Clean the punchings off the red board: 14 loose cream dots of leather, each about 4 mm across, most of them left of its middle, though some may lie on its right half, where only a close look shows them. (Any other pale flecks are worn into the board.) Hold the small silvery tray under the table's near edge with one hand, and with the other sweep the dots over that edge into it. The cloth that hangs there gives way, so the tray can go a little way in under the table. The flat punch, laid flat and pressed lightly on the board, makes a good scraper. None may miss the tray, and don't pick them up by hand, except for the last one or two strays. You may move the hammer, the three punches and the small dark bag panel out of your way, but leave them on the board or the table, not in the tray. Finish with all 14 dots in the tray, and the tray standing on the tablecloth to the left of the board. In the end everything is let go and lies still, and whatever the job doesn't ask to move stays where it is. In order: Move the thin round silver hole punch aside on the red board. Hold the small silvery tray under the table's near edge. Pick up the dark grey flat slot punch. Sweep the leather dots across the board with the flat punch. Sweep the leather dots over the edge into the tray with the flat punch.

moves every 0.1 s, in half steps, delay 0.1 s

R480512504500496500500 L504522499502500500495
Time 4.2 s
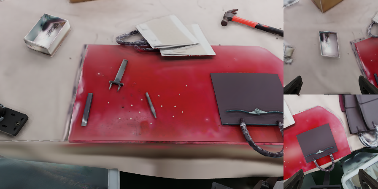C556 R603576323517588544593500463093 L402576397518588545593500464093

R460524506498492500500 L510544498506498499495
R438536508498488500492 L514564499510496498491
R430536508498488498492 L520562506518496497494
R430536508500490498491 L522558516523494493491
R431538510500492498495 L521558522527492493493
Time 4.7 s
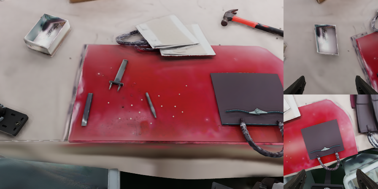C556 R592583325512590543596500473085 L404590393518589542593498464082

R435540511500492498493 L521558524527492493490
R435540513502494498495 L523556526529492492493
R435538513502494500493 L524554528529492492491
R435538513502494500495 L524554528529490492494
R436536515502494500493 L522554528529490492490
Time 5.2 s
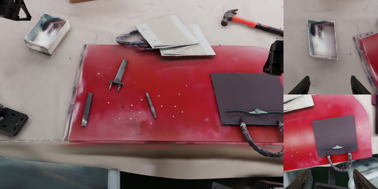C556 R576593327507591541599500485074 L407608391518586548594499466067

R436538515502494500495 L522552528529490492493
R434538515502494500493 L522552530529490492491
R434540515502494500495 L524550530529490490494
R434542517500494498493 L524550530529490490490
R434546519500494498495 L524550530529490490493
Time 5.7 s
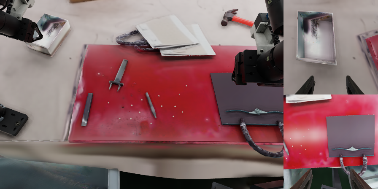C556 R560601328502592540600500496064 L411626390518582554595501468051

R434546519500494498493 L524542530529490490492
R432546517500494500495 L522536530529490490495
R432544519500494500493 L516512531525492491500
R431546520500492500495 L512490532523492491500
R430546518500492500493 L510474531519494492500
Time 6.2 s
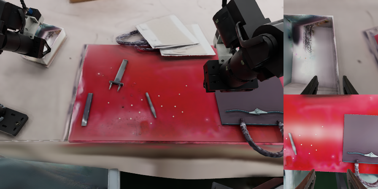C556 R545611331498593538600500506053 L413639390517578561596501471042

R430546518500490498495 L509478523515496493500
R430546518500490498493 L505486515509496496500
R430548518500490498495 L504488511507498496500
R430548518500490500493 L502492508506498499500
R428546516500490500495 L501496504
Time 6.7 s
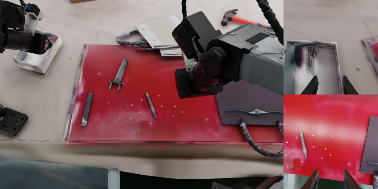C556 R529621333495594535599500516043 L414636394518573566596500473042

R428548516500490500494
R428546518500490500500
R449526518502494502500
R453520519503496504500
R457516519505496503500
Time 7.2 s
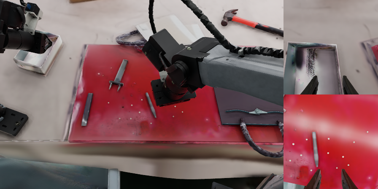C556 R517632334493595531597499524036 L414636394518572567596501473042

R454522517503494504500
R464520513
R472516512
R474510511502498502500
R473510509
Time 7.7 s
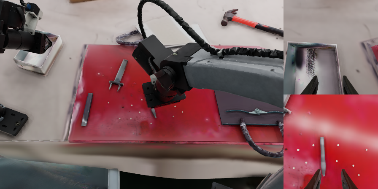C556 R511636336492595531596499527036 L414636394518572567596501473042

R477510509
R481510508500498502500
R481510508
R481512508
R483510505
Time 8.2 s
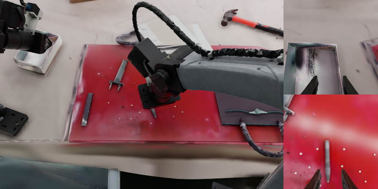C556 R509639336491594532596500528036 L414636394518572567596501473042

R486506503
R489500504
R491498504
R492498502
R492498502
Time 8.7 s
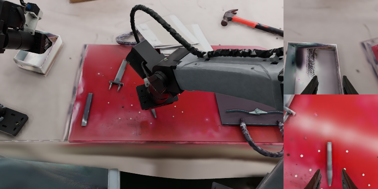C556 R507640337490594532596500529036 L414636394518572567596501473042

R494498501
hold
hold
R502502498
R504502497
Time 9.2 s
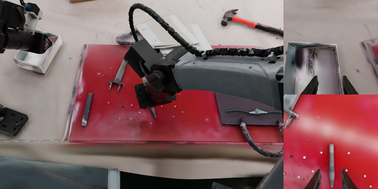C556 R506640337490594532596501529036 L414636394518572567596501473042

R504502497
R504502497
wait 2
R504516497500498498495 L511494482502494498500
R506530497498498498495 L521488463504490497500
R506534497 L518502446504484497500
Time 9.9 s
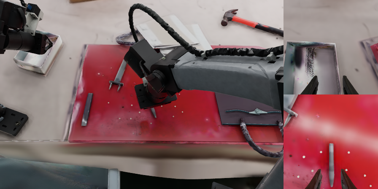C556 R506640337490594532596500529033 L416636392519572567596501472042

R507536496 L498520439502476498500
R506528499 L480548459496474503500
R502522502 L474560483495476505500
R502522502 L479552506498480502500
R504522501 L491544516504486499500
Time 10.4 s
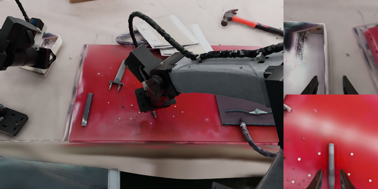C556 R507644337491595530596500529032 L418642382515574566597501477042

R506520499 L500516520509492494500
R504514499 L498512511503494495500
R504512499502496498468 L494510503500496498460
R504510499500498498468 L492512500496496501460
R506510499500498498488 L494510499498496498480
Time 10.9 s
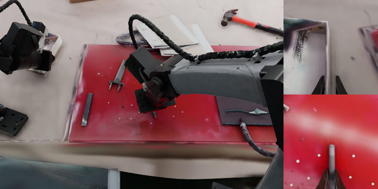C556 R506646337490595531596500529010 L418645384513571570598501480012

R506510499500498498494 L497512496
R506510497500498498494 L497510496
R506510497500498498494 L495510497
R500478500502500502494 L495490497
R497446505505500503494 L497470496
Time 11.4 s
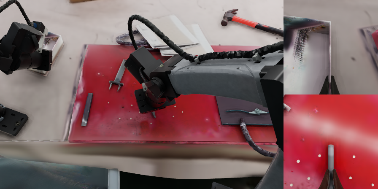C556 R506646337490595531595500530007 L418645384513570570598501481004

R498440502 L495454495
R499434504502500502494 L498440500
R497436507 L503436506
R497444505 L501448506
R498456502 L499458504
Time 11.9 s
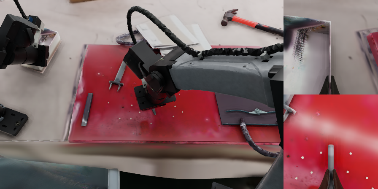C556 R506642337491595530595500530007 L418638383513572568598501481004

R498460502 L501460506
R497462505505500503494 L504456507
R493460507505500505494 L506454511
R494460509507500505494 L506454511
R494462509507500505494 L506454511
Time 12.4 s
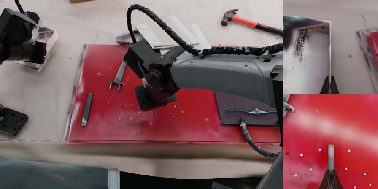C556 R507641336492595529595499530007 L417635382511574566598502481004

R493466507507500505494 L506456511506498497497
R497478505 L507460513506498497497
R500492502 L507466513505498495497
L507470513505498495497
R502504500 L507472513507500495497
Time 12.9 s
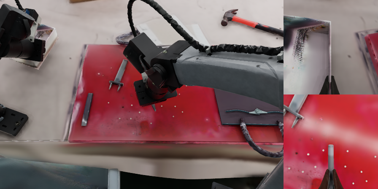C556 R506636337489594532595501530007 L417633382511574566598503481004

L507470513507498495497
L507470513507498495497
L507472513507498496497
L504480509506498497497
L499492504
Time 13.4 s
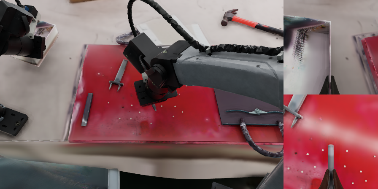C556 R506636337490594532595500530007 L418630383512573567598501481004

L496498503
L496498503
hold
hold
hold
hold
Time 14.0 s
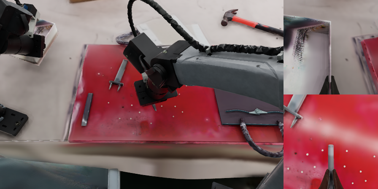C556 R506636337490594532595500530007 L418630384512572568598501482004

hold
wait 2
R498512519498500498494 L508504478498508502497
R493520536495500497494 L513508455498516502497
R485520560 L521510429498524502497
R484514574 L521514412496528503497
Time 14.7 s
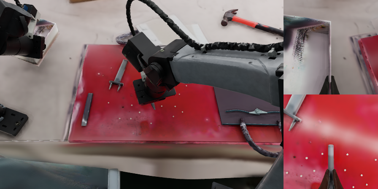C556 R505638340491595531596499529007 L420628381516571569597500477004

R482506575 L514528407493526507497
R482504573 L509532409492524512497
R483506569494496499494 L505532411492522512497
R484510564492496500494 L504526416494520511497
R488520555491496498494 L503524420496518511497
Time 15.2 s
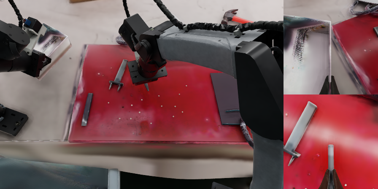C556 R501638358491594533596499528007 L429627363534570562589498454004

R490530545491496498494 L503522422498516513497
R498546519491496498494 L508516425500516512497
R504558499489496498494 L510508429502516508497
R504548489491496498494 L513504432503514504497
R502542491494496499494 L516504434504516501497
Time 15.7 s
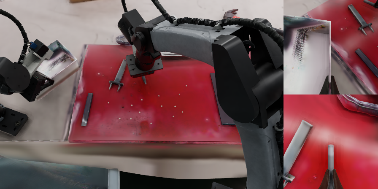C556 R500643366492594532596499528007 L434629345543573553577500437004

R501536494494496499494 L519506433505516503497
R501532494494496501494 L522506435505518503497
R501528494494496501494 L528504433504520501497
R502528491494496499494 L532502433502522500497
R504528489494498499525 L535502430502524500497
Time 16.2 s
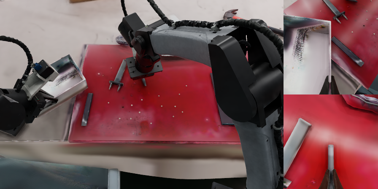C556 R500646366492594532596499528007 L440630329550574545566502425004

R504526489492498500525 L539502427502526500497
R506526489492498500519 L540504425502528500497
R505528485491498498500 L542508424502530502497
R505526485491498498500 L544510422502532502497
R505526485491498498500 L545510420503534504497
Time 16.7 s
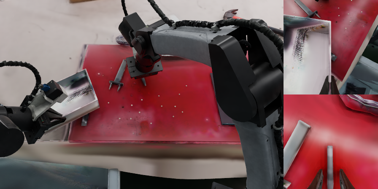C556 R500646367492594533596499528030 L449631315557573537553501415004

R502498489494500499500 L543510420501534504497
R500468492496502501500 L540512425501534504497
R499454494496504501500 L530512437501528506497
R480440482498508502500 L532514435501530506497
R461430469499510504500 L536514426501532506497
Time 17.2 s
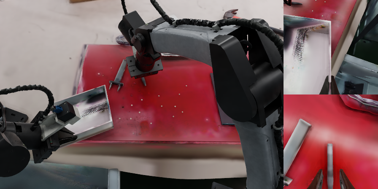C556 R500644366492595532596499528030 L458631303563573527539500408004

R448452451498514500500 L543516418501536506497
R435470437496516499500 L546518412501538506497
R456482454497514496500 L530514435501530506497
R461492457497518496500 L530514433499532504497
R461500455497520494500 L533514428499534504497
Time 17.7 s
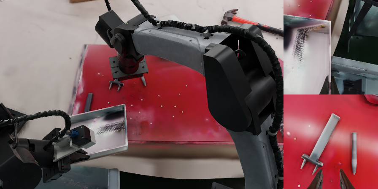C556 R488637358492595531597501524030 L467632291566573517524501403004

R452506450497524494500 L543520416501536506497
R439508441497522494500 L547522409501538506497
R436508435497522496500 L541540419499536504497
R441506440497524494500 L533556428499534504497
R448504445499526494500 L513580453499526504497
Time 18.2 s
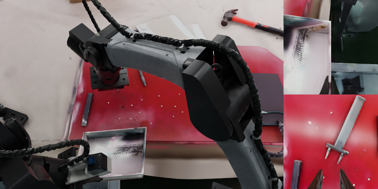C556 R475638348495595531599501514030 L476636278567574506508501400004

R451504448499526494500 L502592467501520504497
R475506458498520492500 L494572479498514502497
R475510456498520492505 L488580490499510504497
R470512453498522490505 L489588494499508504497
R462522454498520492500 L487602494499508504497
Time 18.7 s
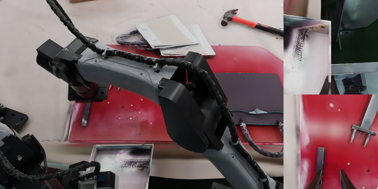C556 R463639339497595531600502504033 L478648274567574501501501400004

R466536452498518492500 L483612497501508504497
R493532463498514488500 L483610497499508504497
R509518482500512490500 L489596494498508502497
R514504497500508492500 L491568494496506501497
R515496503503506493500 L489546508496506501497
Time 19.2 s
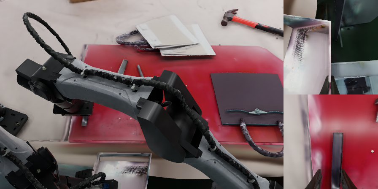C556 R455644332500595530600501498034 L478667275566575502500502400004

R515496503501504494500 L486532523496506501497
R515498503501504494500 L485528525498506502497
R513500502501502494500 L487520527501506504497
R509502502 L488510521498508502497
R506504501 L487506519498508502497
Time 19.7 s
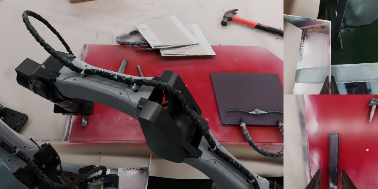C556 R457643332502595531600499496034 L478669278568574501501500400004

R502504502 L485502517498508502497
R500498500500500500500 L487500517499508504497
R498490500501500504500 L489498516498506502497
R496484501 L491496516498506502497
R496480501503500506500 L491496514498508500497
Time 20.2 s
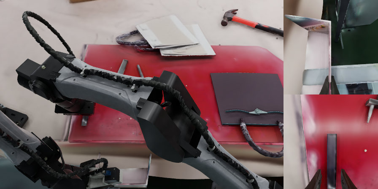C556 R457643332504595531600497496034 L479669282568574500501500400004

R496480501 L489496508498508502497
R496480501 L490496502498508500497
R496480499 L489498496498508500497
R496480499 L487498494496508503497
R494478499501500506500 L487500496496506503497
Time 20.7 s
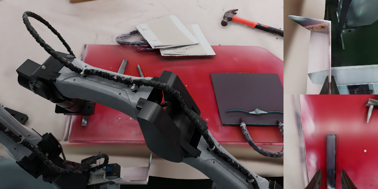C556 R458644332504595531600497496035 L479668284568573500500500400004

R492476502501500506500 L485500497498506502497
R492476502502500508500 L489500498
R492478502501500506500 L493500497
R494484501 L497500496
R498496498
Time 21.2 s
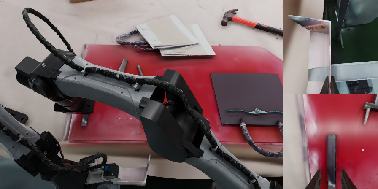C556 R457641332502595532600499496035 L478669284567574498498499400004

R500506498
R502506498
R500506498
R502506498
R502506498
R504510497
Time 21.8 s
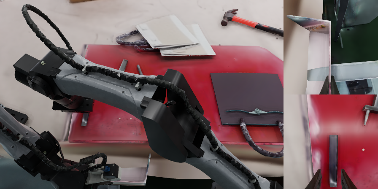C556 R457640332501595532600501496034 L478668283567574498498499400004

R504508497
R504508497
R502508500
R502508500
R502508500
R500508500
R500508500
R500508500
R500508500
R500508500
R503512504 L500498500
R505516507
R506518509 L500496500
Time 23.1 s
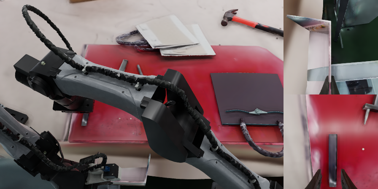C556 R457640332501595531600500496035 L478668283567574498498499400004

R508520509 L500496500
R503520506 L498496502
R500520502 L498496502
R496518501 L498494502
R496516501 L496496503
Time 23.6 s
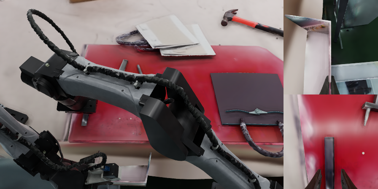C556 R458644333503595531600499494035 L478667283568573497498498400004

R494512501 L497498505
R494512501 L495500505
R496514501 L495502505
R498514500 L494504503
R498516500 L495504505
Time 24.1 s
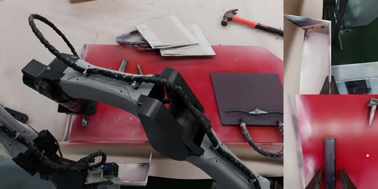C556 R458646333502595531600499494035 L478666283568573497498498400004

R500500500500500500500 L500500500500500500497
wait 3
R498496502
R498494502 L500502500
R498494502
R498496500
hold
hold
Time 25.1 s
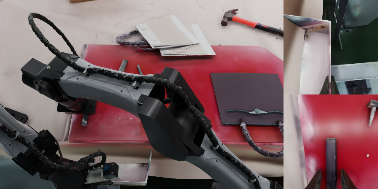C556 R458645334501595531600500494035 L478666283568573497498498400004

hold
hold
hold
hold
hold
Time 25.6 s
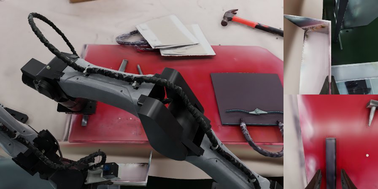C556 R458645334502595531600500494035 L478666283568573497498498400004

hold
R500500500500500500465
R500500500500500500465
R500500500500500500485
R500500500500500500485
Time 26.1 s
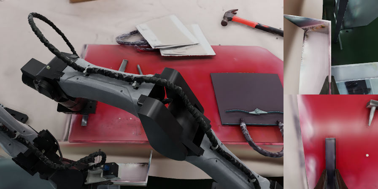C556 R458645334502595531600500494016 L478666283569573497498498400004

R500500500500500500485
R498476502500498502490
R496450503500496502490
R509424504502490502490
R524408506502486502490
R558432505502484498490
R577436509502482502490
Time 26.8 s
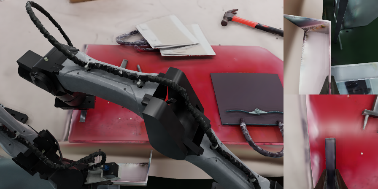C556 R459639334501595531600499498016 L478666283569573497498498400004

R585442516505480505490
R570446525509480513490
R561456529511478514490
R558464525511476514490
R558464523511476512490
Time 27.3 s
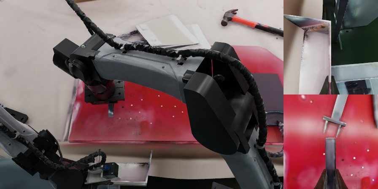C556 R479636336503596528600495506016 L478666283569573497498498400004

R558462525511476512490
R558462527511476512490
R562464525511476512490
R566466524510476510490
R565468522510474510490
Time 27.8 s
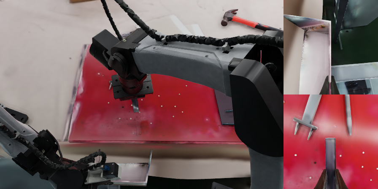C556 R496635339500596528599495516016 L478666283569573497498498400004

R563468522510474510490
R565470522510474510490
R565472520512474510490
R565474520512474508490
R565474520512472508490
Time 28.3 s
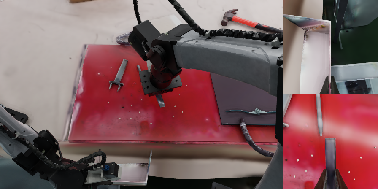C556 R513634343497596527597496525016 L478666283568573497498498400004

R563472522512472508490
R565474520512472508490
R565474520512472508490
R565476518511472506490
R567478517511472506490
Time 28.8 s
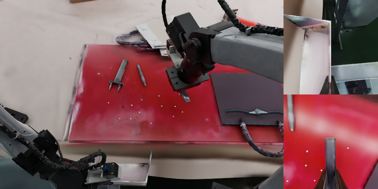C556 R530633346494596527594496535016 L478666283568573497498498400004

R567478517511470506490
R566480516511470506490
R547502513509470504490
R528520509509472504490
R511530506507474505490
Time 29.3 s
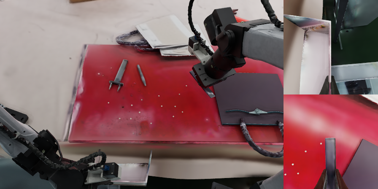C556 R547634350491596526590496544016 L478666283568573497498498400004

R497532507507478505490
R489532508509484506490
R489528508509488506490
R489522508509490506490
R490516510509492506490
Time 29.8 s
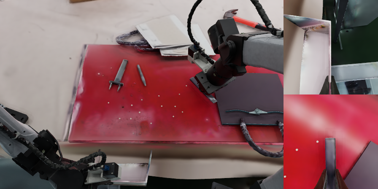C556 R548641349489596525586496552016 L478666283568573497498498400004

R492510510507494507490
R491510506507496505490
R491510506507496505490
R491512504507496505490
R493514504505496505490
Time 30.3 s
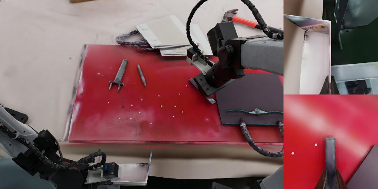C556 R548644350488596526585496553016 L478666283568573497498498400004

R493510504505496505490
R492506502505496505490
R492504500503496504490
R493504497503496504490
R493504497503496504490
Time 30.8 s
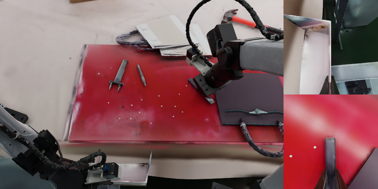C556 R548645350488596527585496553016 L478666283568573497498498400004

R493504497503496504490
R493504495
R495502495
R496502493
R492500491
R489494488503500504490
R473492479503504504490
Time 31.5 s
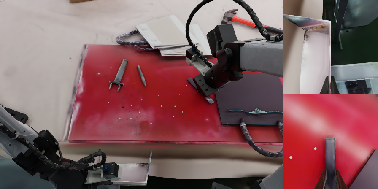C556 R547645351487595528584495554016 L478666283568573497498498400004

R462488471503508504490
R444490464501512504490
R438492463501516504490
R440494467502522502490
R441498469502524502490
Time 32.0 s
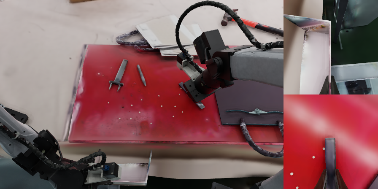C556 R538645346486595529585496552016 L478666283568573497498498400004

R441494471502526502490
R441494471500528502490
R442500473500528500490
R444502474498530498490
R443506479500530498490
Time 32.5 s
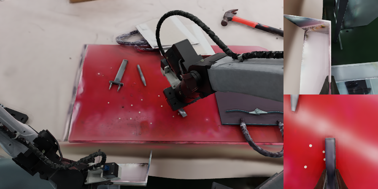C556 R525645339489594531590496544016 L478666283568573497498498400004

R441506479498528500490
R438508477498528500490
R440506475496528499490
R438510474494526499490
R438512474494524499490
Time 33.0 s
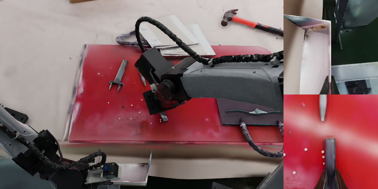C556 R511645336492594534594496533016 L478666283568573497498498400004

R440512475494522499490
R440516473494520499490
R439516471493514497490
R437518472493508497490
R437518470493494497490
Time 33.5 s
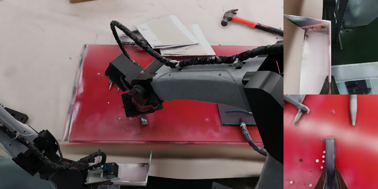C556 R498645334494593535597497525016 L478666283568573497498498400004

R426522468493482495490
R438522463493470495490
R453526467491462496490
R461528467491470496490
R460526465491480496490
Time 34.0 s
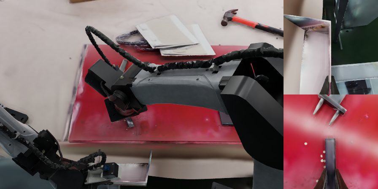C556 R487645332491593535593496536016 L478666283568573497498498400004

R465526466491488498490
R486522470489492496490
R506520476489494496490
R517520480489496494490
R521520482489496494490
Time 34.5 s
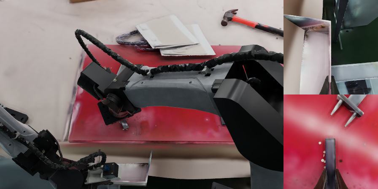C556 R482645330488593535591496541016 L478666283568573497498498400004

R525520481489496494490
R529520480489496494490
R529518482489496494490
R529518482490498492490
R529516480492498489490
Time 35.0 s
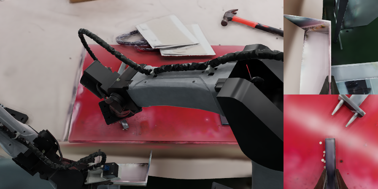C556 R482645330485593534590499543016 L478666283568573497498498400004

R529516480491498487490
R529516480491498487490
R500500500500500500490
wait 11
R500478500500504500490
R498456500500508500490
R512438500500516500490
R526426499500522502490
R549434499503526504490
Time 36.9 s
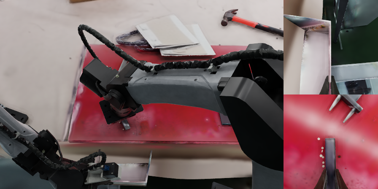C556 R484644329489595530591498541016 L478666283568573497498498400004

R567442497505530503490
R579454497507532503490
R585468496506532501490
R585474496506532501490
R581472498508532500490
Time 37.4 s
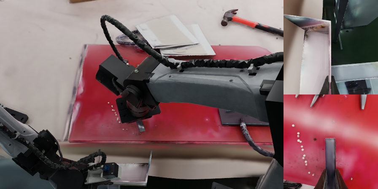C556 R498639325495596528596497527016 L478666283568573497498498400004

R580468501511532502490
R578468503511532502490
R574482502510532500490
R562494504510530500490
R546498505510524500490
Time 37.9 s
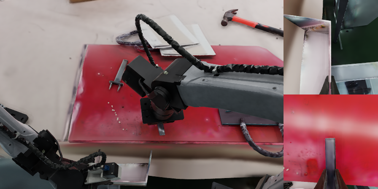C556 R513639322501596527599497510016 L478666283568573497498498400004

R527504511510518500490
R509502517513514502490
R502502520515512503490
R500506520513510502490
R500508518512510500490
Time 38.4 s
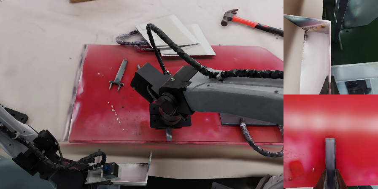C556 R518643321505597526600495502016 L478666283568573497498498400004

R500508518510508500490
R500506518510508500490
R503510514508506498490
R502512512508506498490
R502512510508504498490
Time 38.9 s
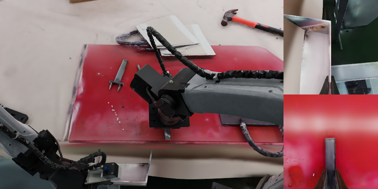C556 R518644322504596528600496500016 L478666283568573497498498400004

R502508508508504500490
R502506508506504501490
R503506506504504501490
R503504504
R503504504
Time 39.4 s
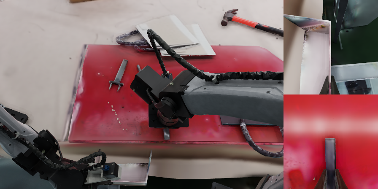C556 R517645323503595530600497499016 L478666283568573497498498400004

R502502502
R504502501
R504502501
R504502501
R493502504
R478498504502502500490
R458498506
R440496508
R423494505502498502490
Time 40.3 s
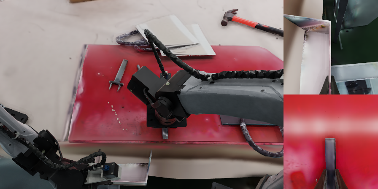C556 R516645324505595531600495498016 L478666283568573497498498400004

R419496504
R419500502501498504490
R419502504
R424500499499498504490
R430500497
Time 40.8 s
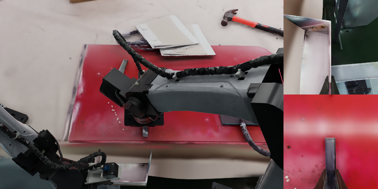C556 R501645325504594533600496500016 L478666283568573497498498400004

R450502496
R456500494
R460500494
R464498495
R482500493
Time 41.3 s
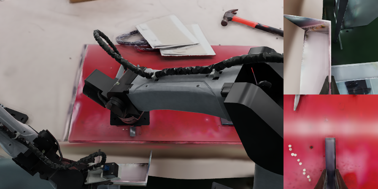C556 R492645325503594533600497500016 L478666283568573497498498400004

R501500494
R509502494496498499490
R513502493
R518502490
R522502488
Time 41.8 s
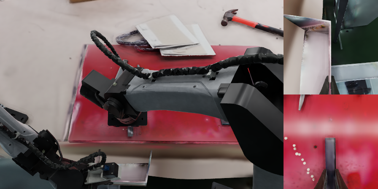C556 R491645325502594534600498500016 L478666283568573497498498400004

R524502487495498497490
R524502487495498493490
R520502490495498493490
R520502490495498493490
R520502490495498493490
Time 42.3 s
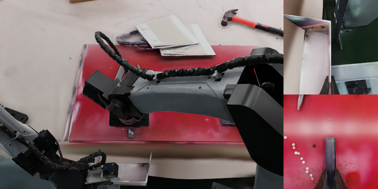C556 R492645325500594534600500500016 L478666283568573497498498400004

R500500500500500500490
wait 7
R496484503500492500490
R494468503500484502490
R496456503500468500490
R496442501500456502490
R489428506503448506490
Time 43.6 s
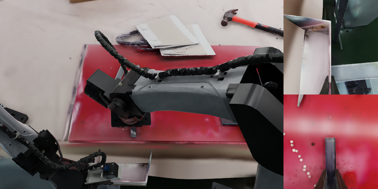C556 R493645324501595532600497508016 L478666283568573497498498400004

R480418512506444509490
R472428526508440509490
R468440535505440507490
R461452549508438509490
R456458556508438511490
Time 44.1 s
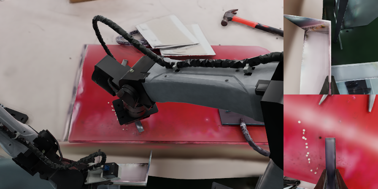C556 R494638325493596527592496538016 L478666283568573497498498400004

R452468556508436511490
R448476557508436511490
R446476557508436511490
R445472560509436513490
R446470559509436513490
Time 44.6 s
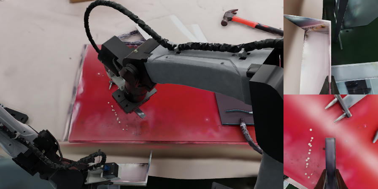C556 R491637333486597521574497567016 L478666283568573497498498400004

R450472557509436513490
R456488545506436511490
R460500536506434511490
R468512523504436509490
R472516514504442511490
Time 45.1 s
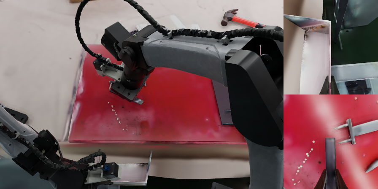C556 R488640341478597513546498589016 L478666283568573497498498400004

R472506512507452513490
R470500514509462515490
R470500514509470515490
R472504514507476513490
R476508513506480511490
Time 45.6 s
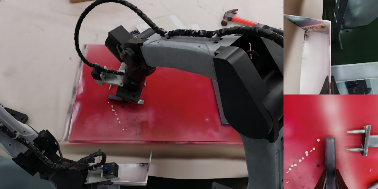C556 R487644341476597507525500597016 L478666283568573497498498400004

R478506512504486511490
R480508510504490509490
R481512508504492507490
R482510510504494507490
R483506509506496509490
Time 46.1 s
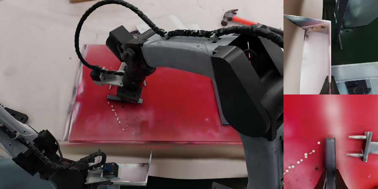C556 R486644342473596506518499598016 L478666283568573497498498400004

R483506507504496507490
R485504507504496507490
R487502507503498506490
R487502507503498506490
R489502506503498506490
R489502506503498506490
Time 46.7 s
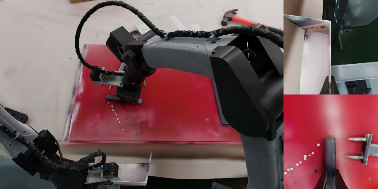C556 R485645342471596507518498598016 L478666283568573497498498400004

R489502506503498506490
R491502506
R485500497503480506490
R479496488503464506490
R482490469505450505490
R487484454503444506490
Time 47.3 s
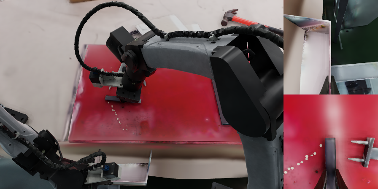C556 R485645341470595506509497600016 L478666283568573497498498400004

R496484436503448506490
R500484418501454504490
R504484405497470505490
R504488407496486503490
R508484415496506503490
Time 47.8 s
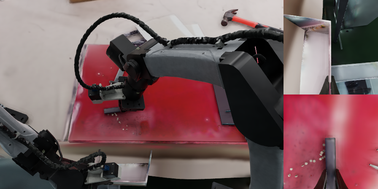C556 R485645331468595500484494599016 L478666283568573497498498400004

R505482424497522505490
R501486435496524503490
R500484447498522502490
R498482458500516502490
R500482457500512502490
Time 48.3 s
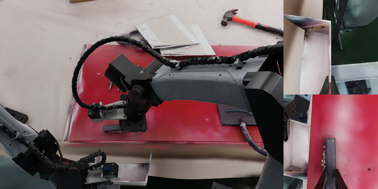C556 R486645317467594500490496599016 L478666283568573497498498400004

R501486455500508502490
R499488453502506502490
R501488451
R500490449
R503490451
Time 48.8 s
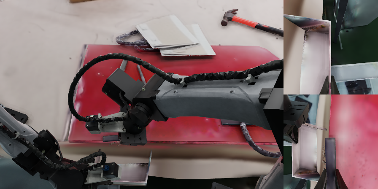C556 R486645309466594502493495600016 L478666283568573497498498400004

R501492453
R503486455
R498480460501506504490
R486440482504506511490
R480410500507506513490
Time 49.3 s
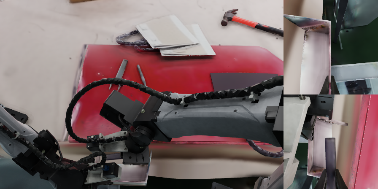C556 R489649298471596498492499600016 L478666283568573497498498400004

R490392510507506513490
R500382512507504513490
R522388510506504509490
R542398506505502507490
R554408508503502506490
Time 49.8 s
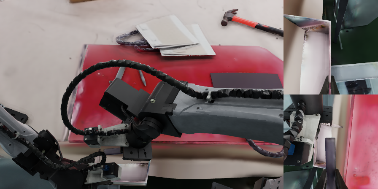C556 R490635298468595501494497600016 L478666283568573497498498400004

R558408505503500506490
R543426502
R528442499501496504490
R514458497501496504490
R508464500501496506490
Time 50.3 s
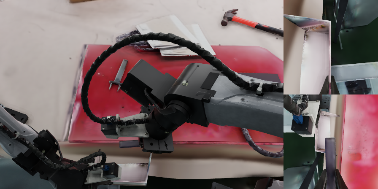C556 R501627299470595501495498600016 L478666283568573497498498400004

R504462501502498508490
R503462504504498509490
R502460502504498509490
R498464502504498509490
R496466503504500509490
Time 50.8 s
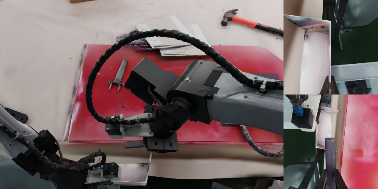C556 R503626299472596500494499600016 L478666283568573497498498400004

R492470502504500509490
R490472502504500511490
R490476502504500511490
R500500500500500500490
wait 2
R496490503
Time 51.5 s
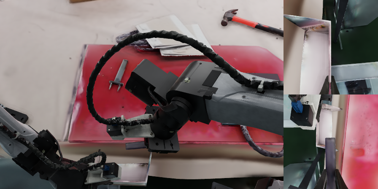C556 R504628298474596498494500600016 L478666283568573497498498400004

R496486503
R494486503
R494486503
R496486503
R494486503
R496488503
R496490503
R496494503
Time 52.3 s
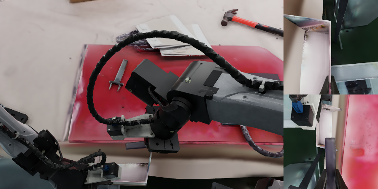C556 R504627298473596499494500600016 L478666283568573497498498400004

R498496502
hold
hold
hold
R514504520500506502490 L499500486
R528510539500514502490 L499500474
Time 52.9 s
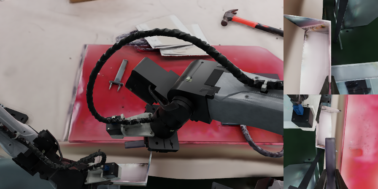C556 R504626299472596500494499600016 L478666283568573497498498400004

R540516557498520502490 L498502460
R544522559498520502490 L502500449
R544528557496518503490 L503500451
R543532553496516503490 L502500459
R544536557494518503490 L502474477502494500497
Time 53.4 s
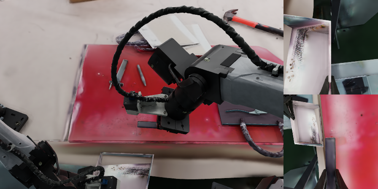C556 R511626310471596505509497600016 L478666275568573494495497400004

R544540559494518501490 L501446494502494502497
R541542553492516502490 L502428502502494500497
R536542550494514503490 L508400500499494496497
R532540551495514505490 L511386496499496494497
R533540553495516505490 L508386498
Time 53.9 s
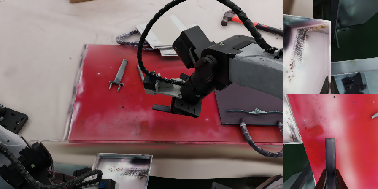C556 R522630325471595509526499597016 L477658272567574496496498400004

R521550537496510503490 L501390506502494500497
R508556521 L494394513504494501497
R498560509499500504490 L491400518504492501497
R496560499 L479414541504486501497
R495556495494498501490 L467430560504478501497
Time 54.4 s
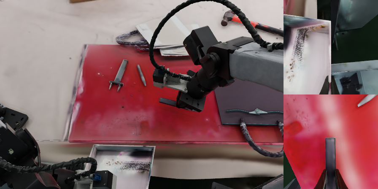C556 R526637332470595512532499595016 L478640273568574496497498400004

R495546497 L464444568504476501497
R497540494 L457462580504472501497
R498540490 L450484589504468501497
R500536488494500501490 L446496600504466501497
R500532488494500501490 L449494602504464499497
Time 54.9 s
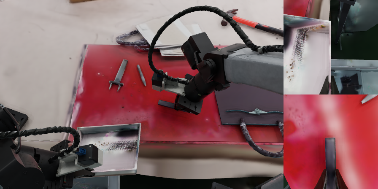C556 R526641333470595512532498595016 L470632283567574505509498400004

R499528486494500501490 L453490601502464498497
R499526486492500502490 L454486599502464498497
R499524486492500500490 L452488599502464498497
R499524486492500500490 L451492601504462499497
R502522487492500500490 L449494602504464499497
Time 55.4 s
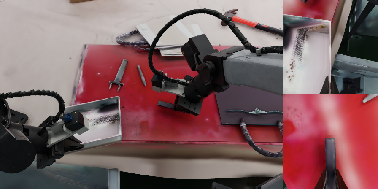C556 R526643332470594512532498595016 L461631299565574517528497404004

R500514490 L449496604506464499497
R499506494 L449496604506464499497
L451496601506464501497
L451498601506466501497
L451500601507466503497
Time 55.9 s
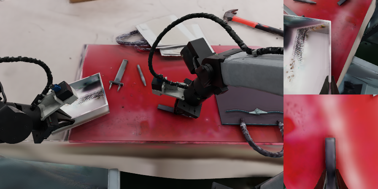C556 R526645331469595509532501595016 L453630316561574529547496412004

L449502602507468503497
L451502601507468503497
L450502599507470503497
L451504595507472505497
L453504591507476507497
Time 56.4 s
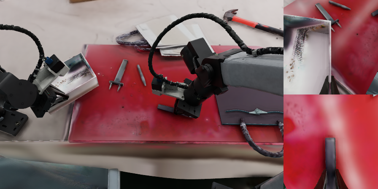C556 R526645331469595509532501595016 L446630335554573543566495425004

L454508587506478509497
L457510584504480509497
L461510579502482508497
L466508576501484506497
L472506575500486502497
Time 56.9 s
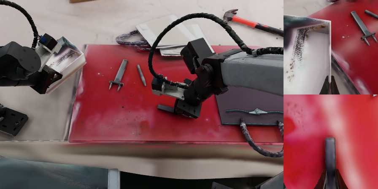C556 R526645331469595509532501595016 L438630353542573554580498441004

L478502576500486500497
L482500575500486500497
L486500576502488498497
L488502576502488498497
L492514573503490495497
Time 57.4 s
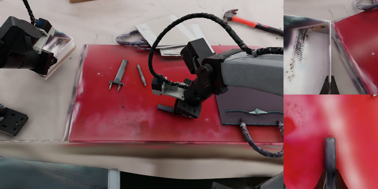C556 R526645331469595509532501595016 L429632371528575561591500459004

L498520564503492493497
L507518546505498493497
L514518528504502491497
L519518515506506491497
L516518511506504491497
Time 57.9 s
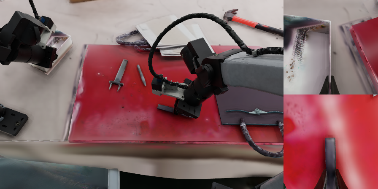C556 R526645331469595509532501595016 L426639380521576561594501466004

L514518507507504493497
L514512509506502491497
L514504509506502491497
L512504508505502493497
L507508505503502495497
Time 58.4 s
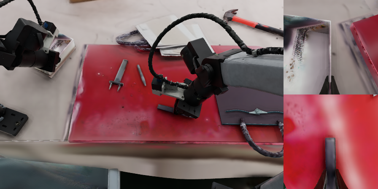C556 R526645331469595509532501595016 L427643381523575562594500465004

L505512503
L504518501
L502516500
L499514496
L496512493
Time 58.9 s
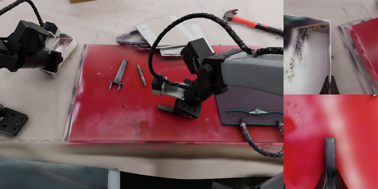C556 R526645331469595509532501595016 L428645382525573564594498465004

L496512493
L496512493
L496510493
L495510493
L496510493
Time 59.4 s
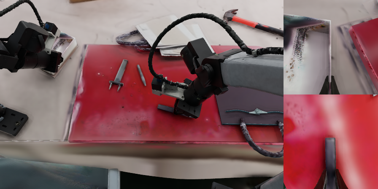C556 R526645331469595509532501595016 L428645382525572564594498465004

L496510493
R500500502502500500518 L495510493496502503531
R500500502502500500518 L495510493496502503531
R500500500500500500516 L495508495496502503521
L491510494
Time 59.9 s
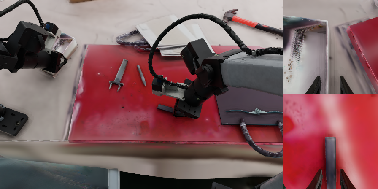C556 R526645331470595509532501595032 L429645382527572564593497464033

L489510494
R496498503 L489508496
R496474503 L485492487
R498452502 L483476477
R499426504 L479456465
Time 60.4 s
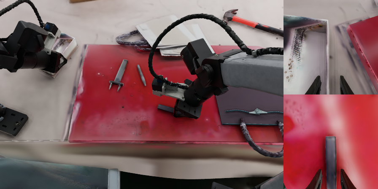C556 R526645331470595509532501595033 L428645381527573563593498463033

R501406504 L485438466
R508398500 L493422473
R517400495 L497408482506494497500
R522412489 L498402488507494495500
R524420485 L496402491507494495500
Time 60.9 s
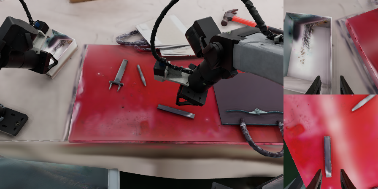C556 R527630333470595511533499594033 L424636374525576560592499462033

R515444485 L497418494505494495500
R507464486 L502432500507494495500
R502478487 L504446501507494495500
R498480492 L507446505509496492500
R497480496503496504500 L512440508510496488500
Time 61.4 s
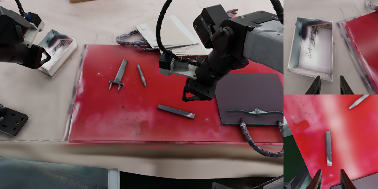C556 R530624331471595509533501594033 L422629371523577559593501463033

R496480501505496505500 L514436511512496487500
R496480503505498505500 L517442513511496486500
R496484503505498503500 L519448513511496486500
R498490502 L519452513511496486500
L519452515513496485500
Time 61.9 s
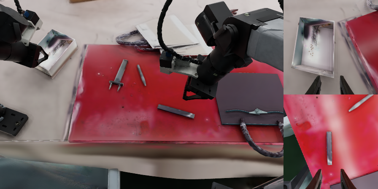C556 R530621331470595510532500595033 L421627370521578559593502464033

L522450516513498485500
L522450516513498485500
L519456515511498486500
L512472510508498490500
L507486507505498493500
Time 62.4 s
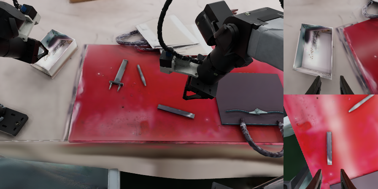C556 R530621331469595510532500595033 L423622371524575562593499464033

L507494505
L505496503
L504498501
hold
hold
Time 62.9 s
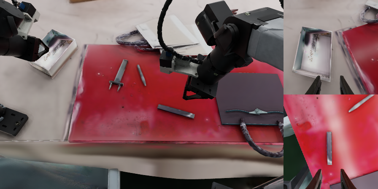C556 R530621331469595510532500595033 L424621372525573563594498465033

hold
hold
hold
hold
hold
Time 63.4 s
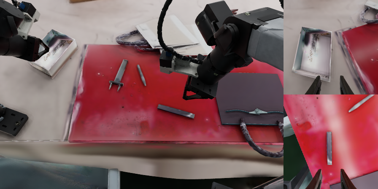C556 R530621331469595510532500595033 L424621372526573563594498465033

hold
hold
hold
hold
hold
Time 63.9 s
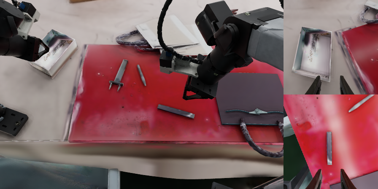C556 R530621331469595510532500595033 L424621372526573563594498465033

hold
hold
hold
hold
hold
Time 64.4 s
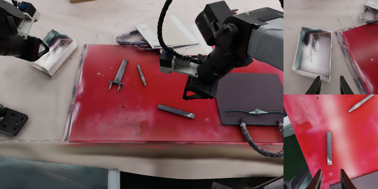C556 R530621331469595510532500595033 L424621372526573563594498465033

done
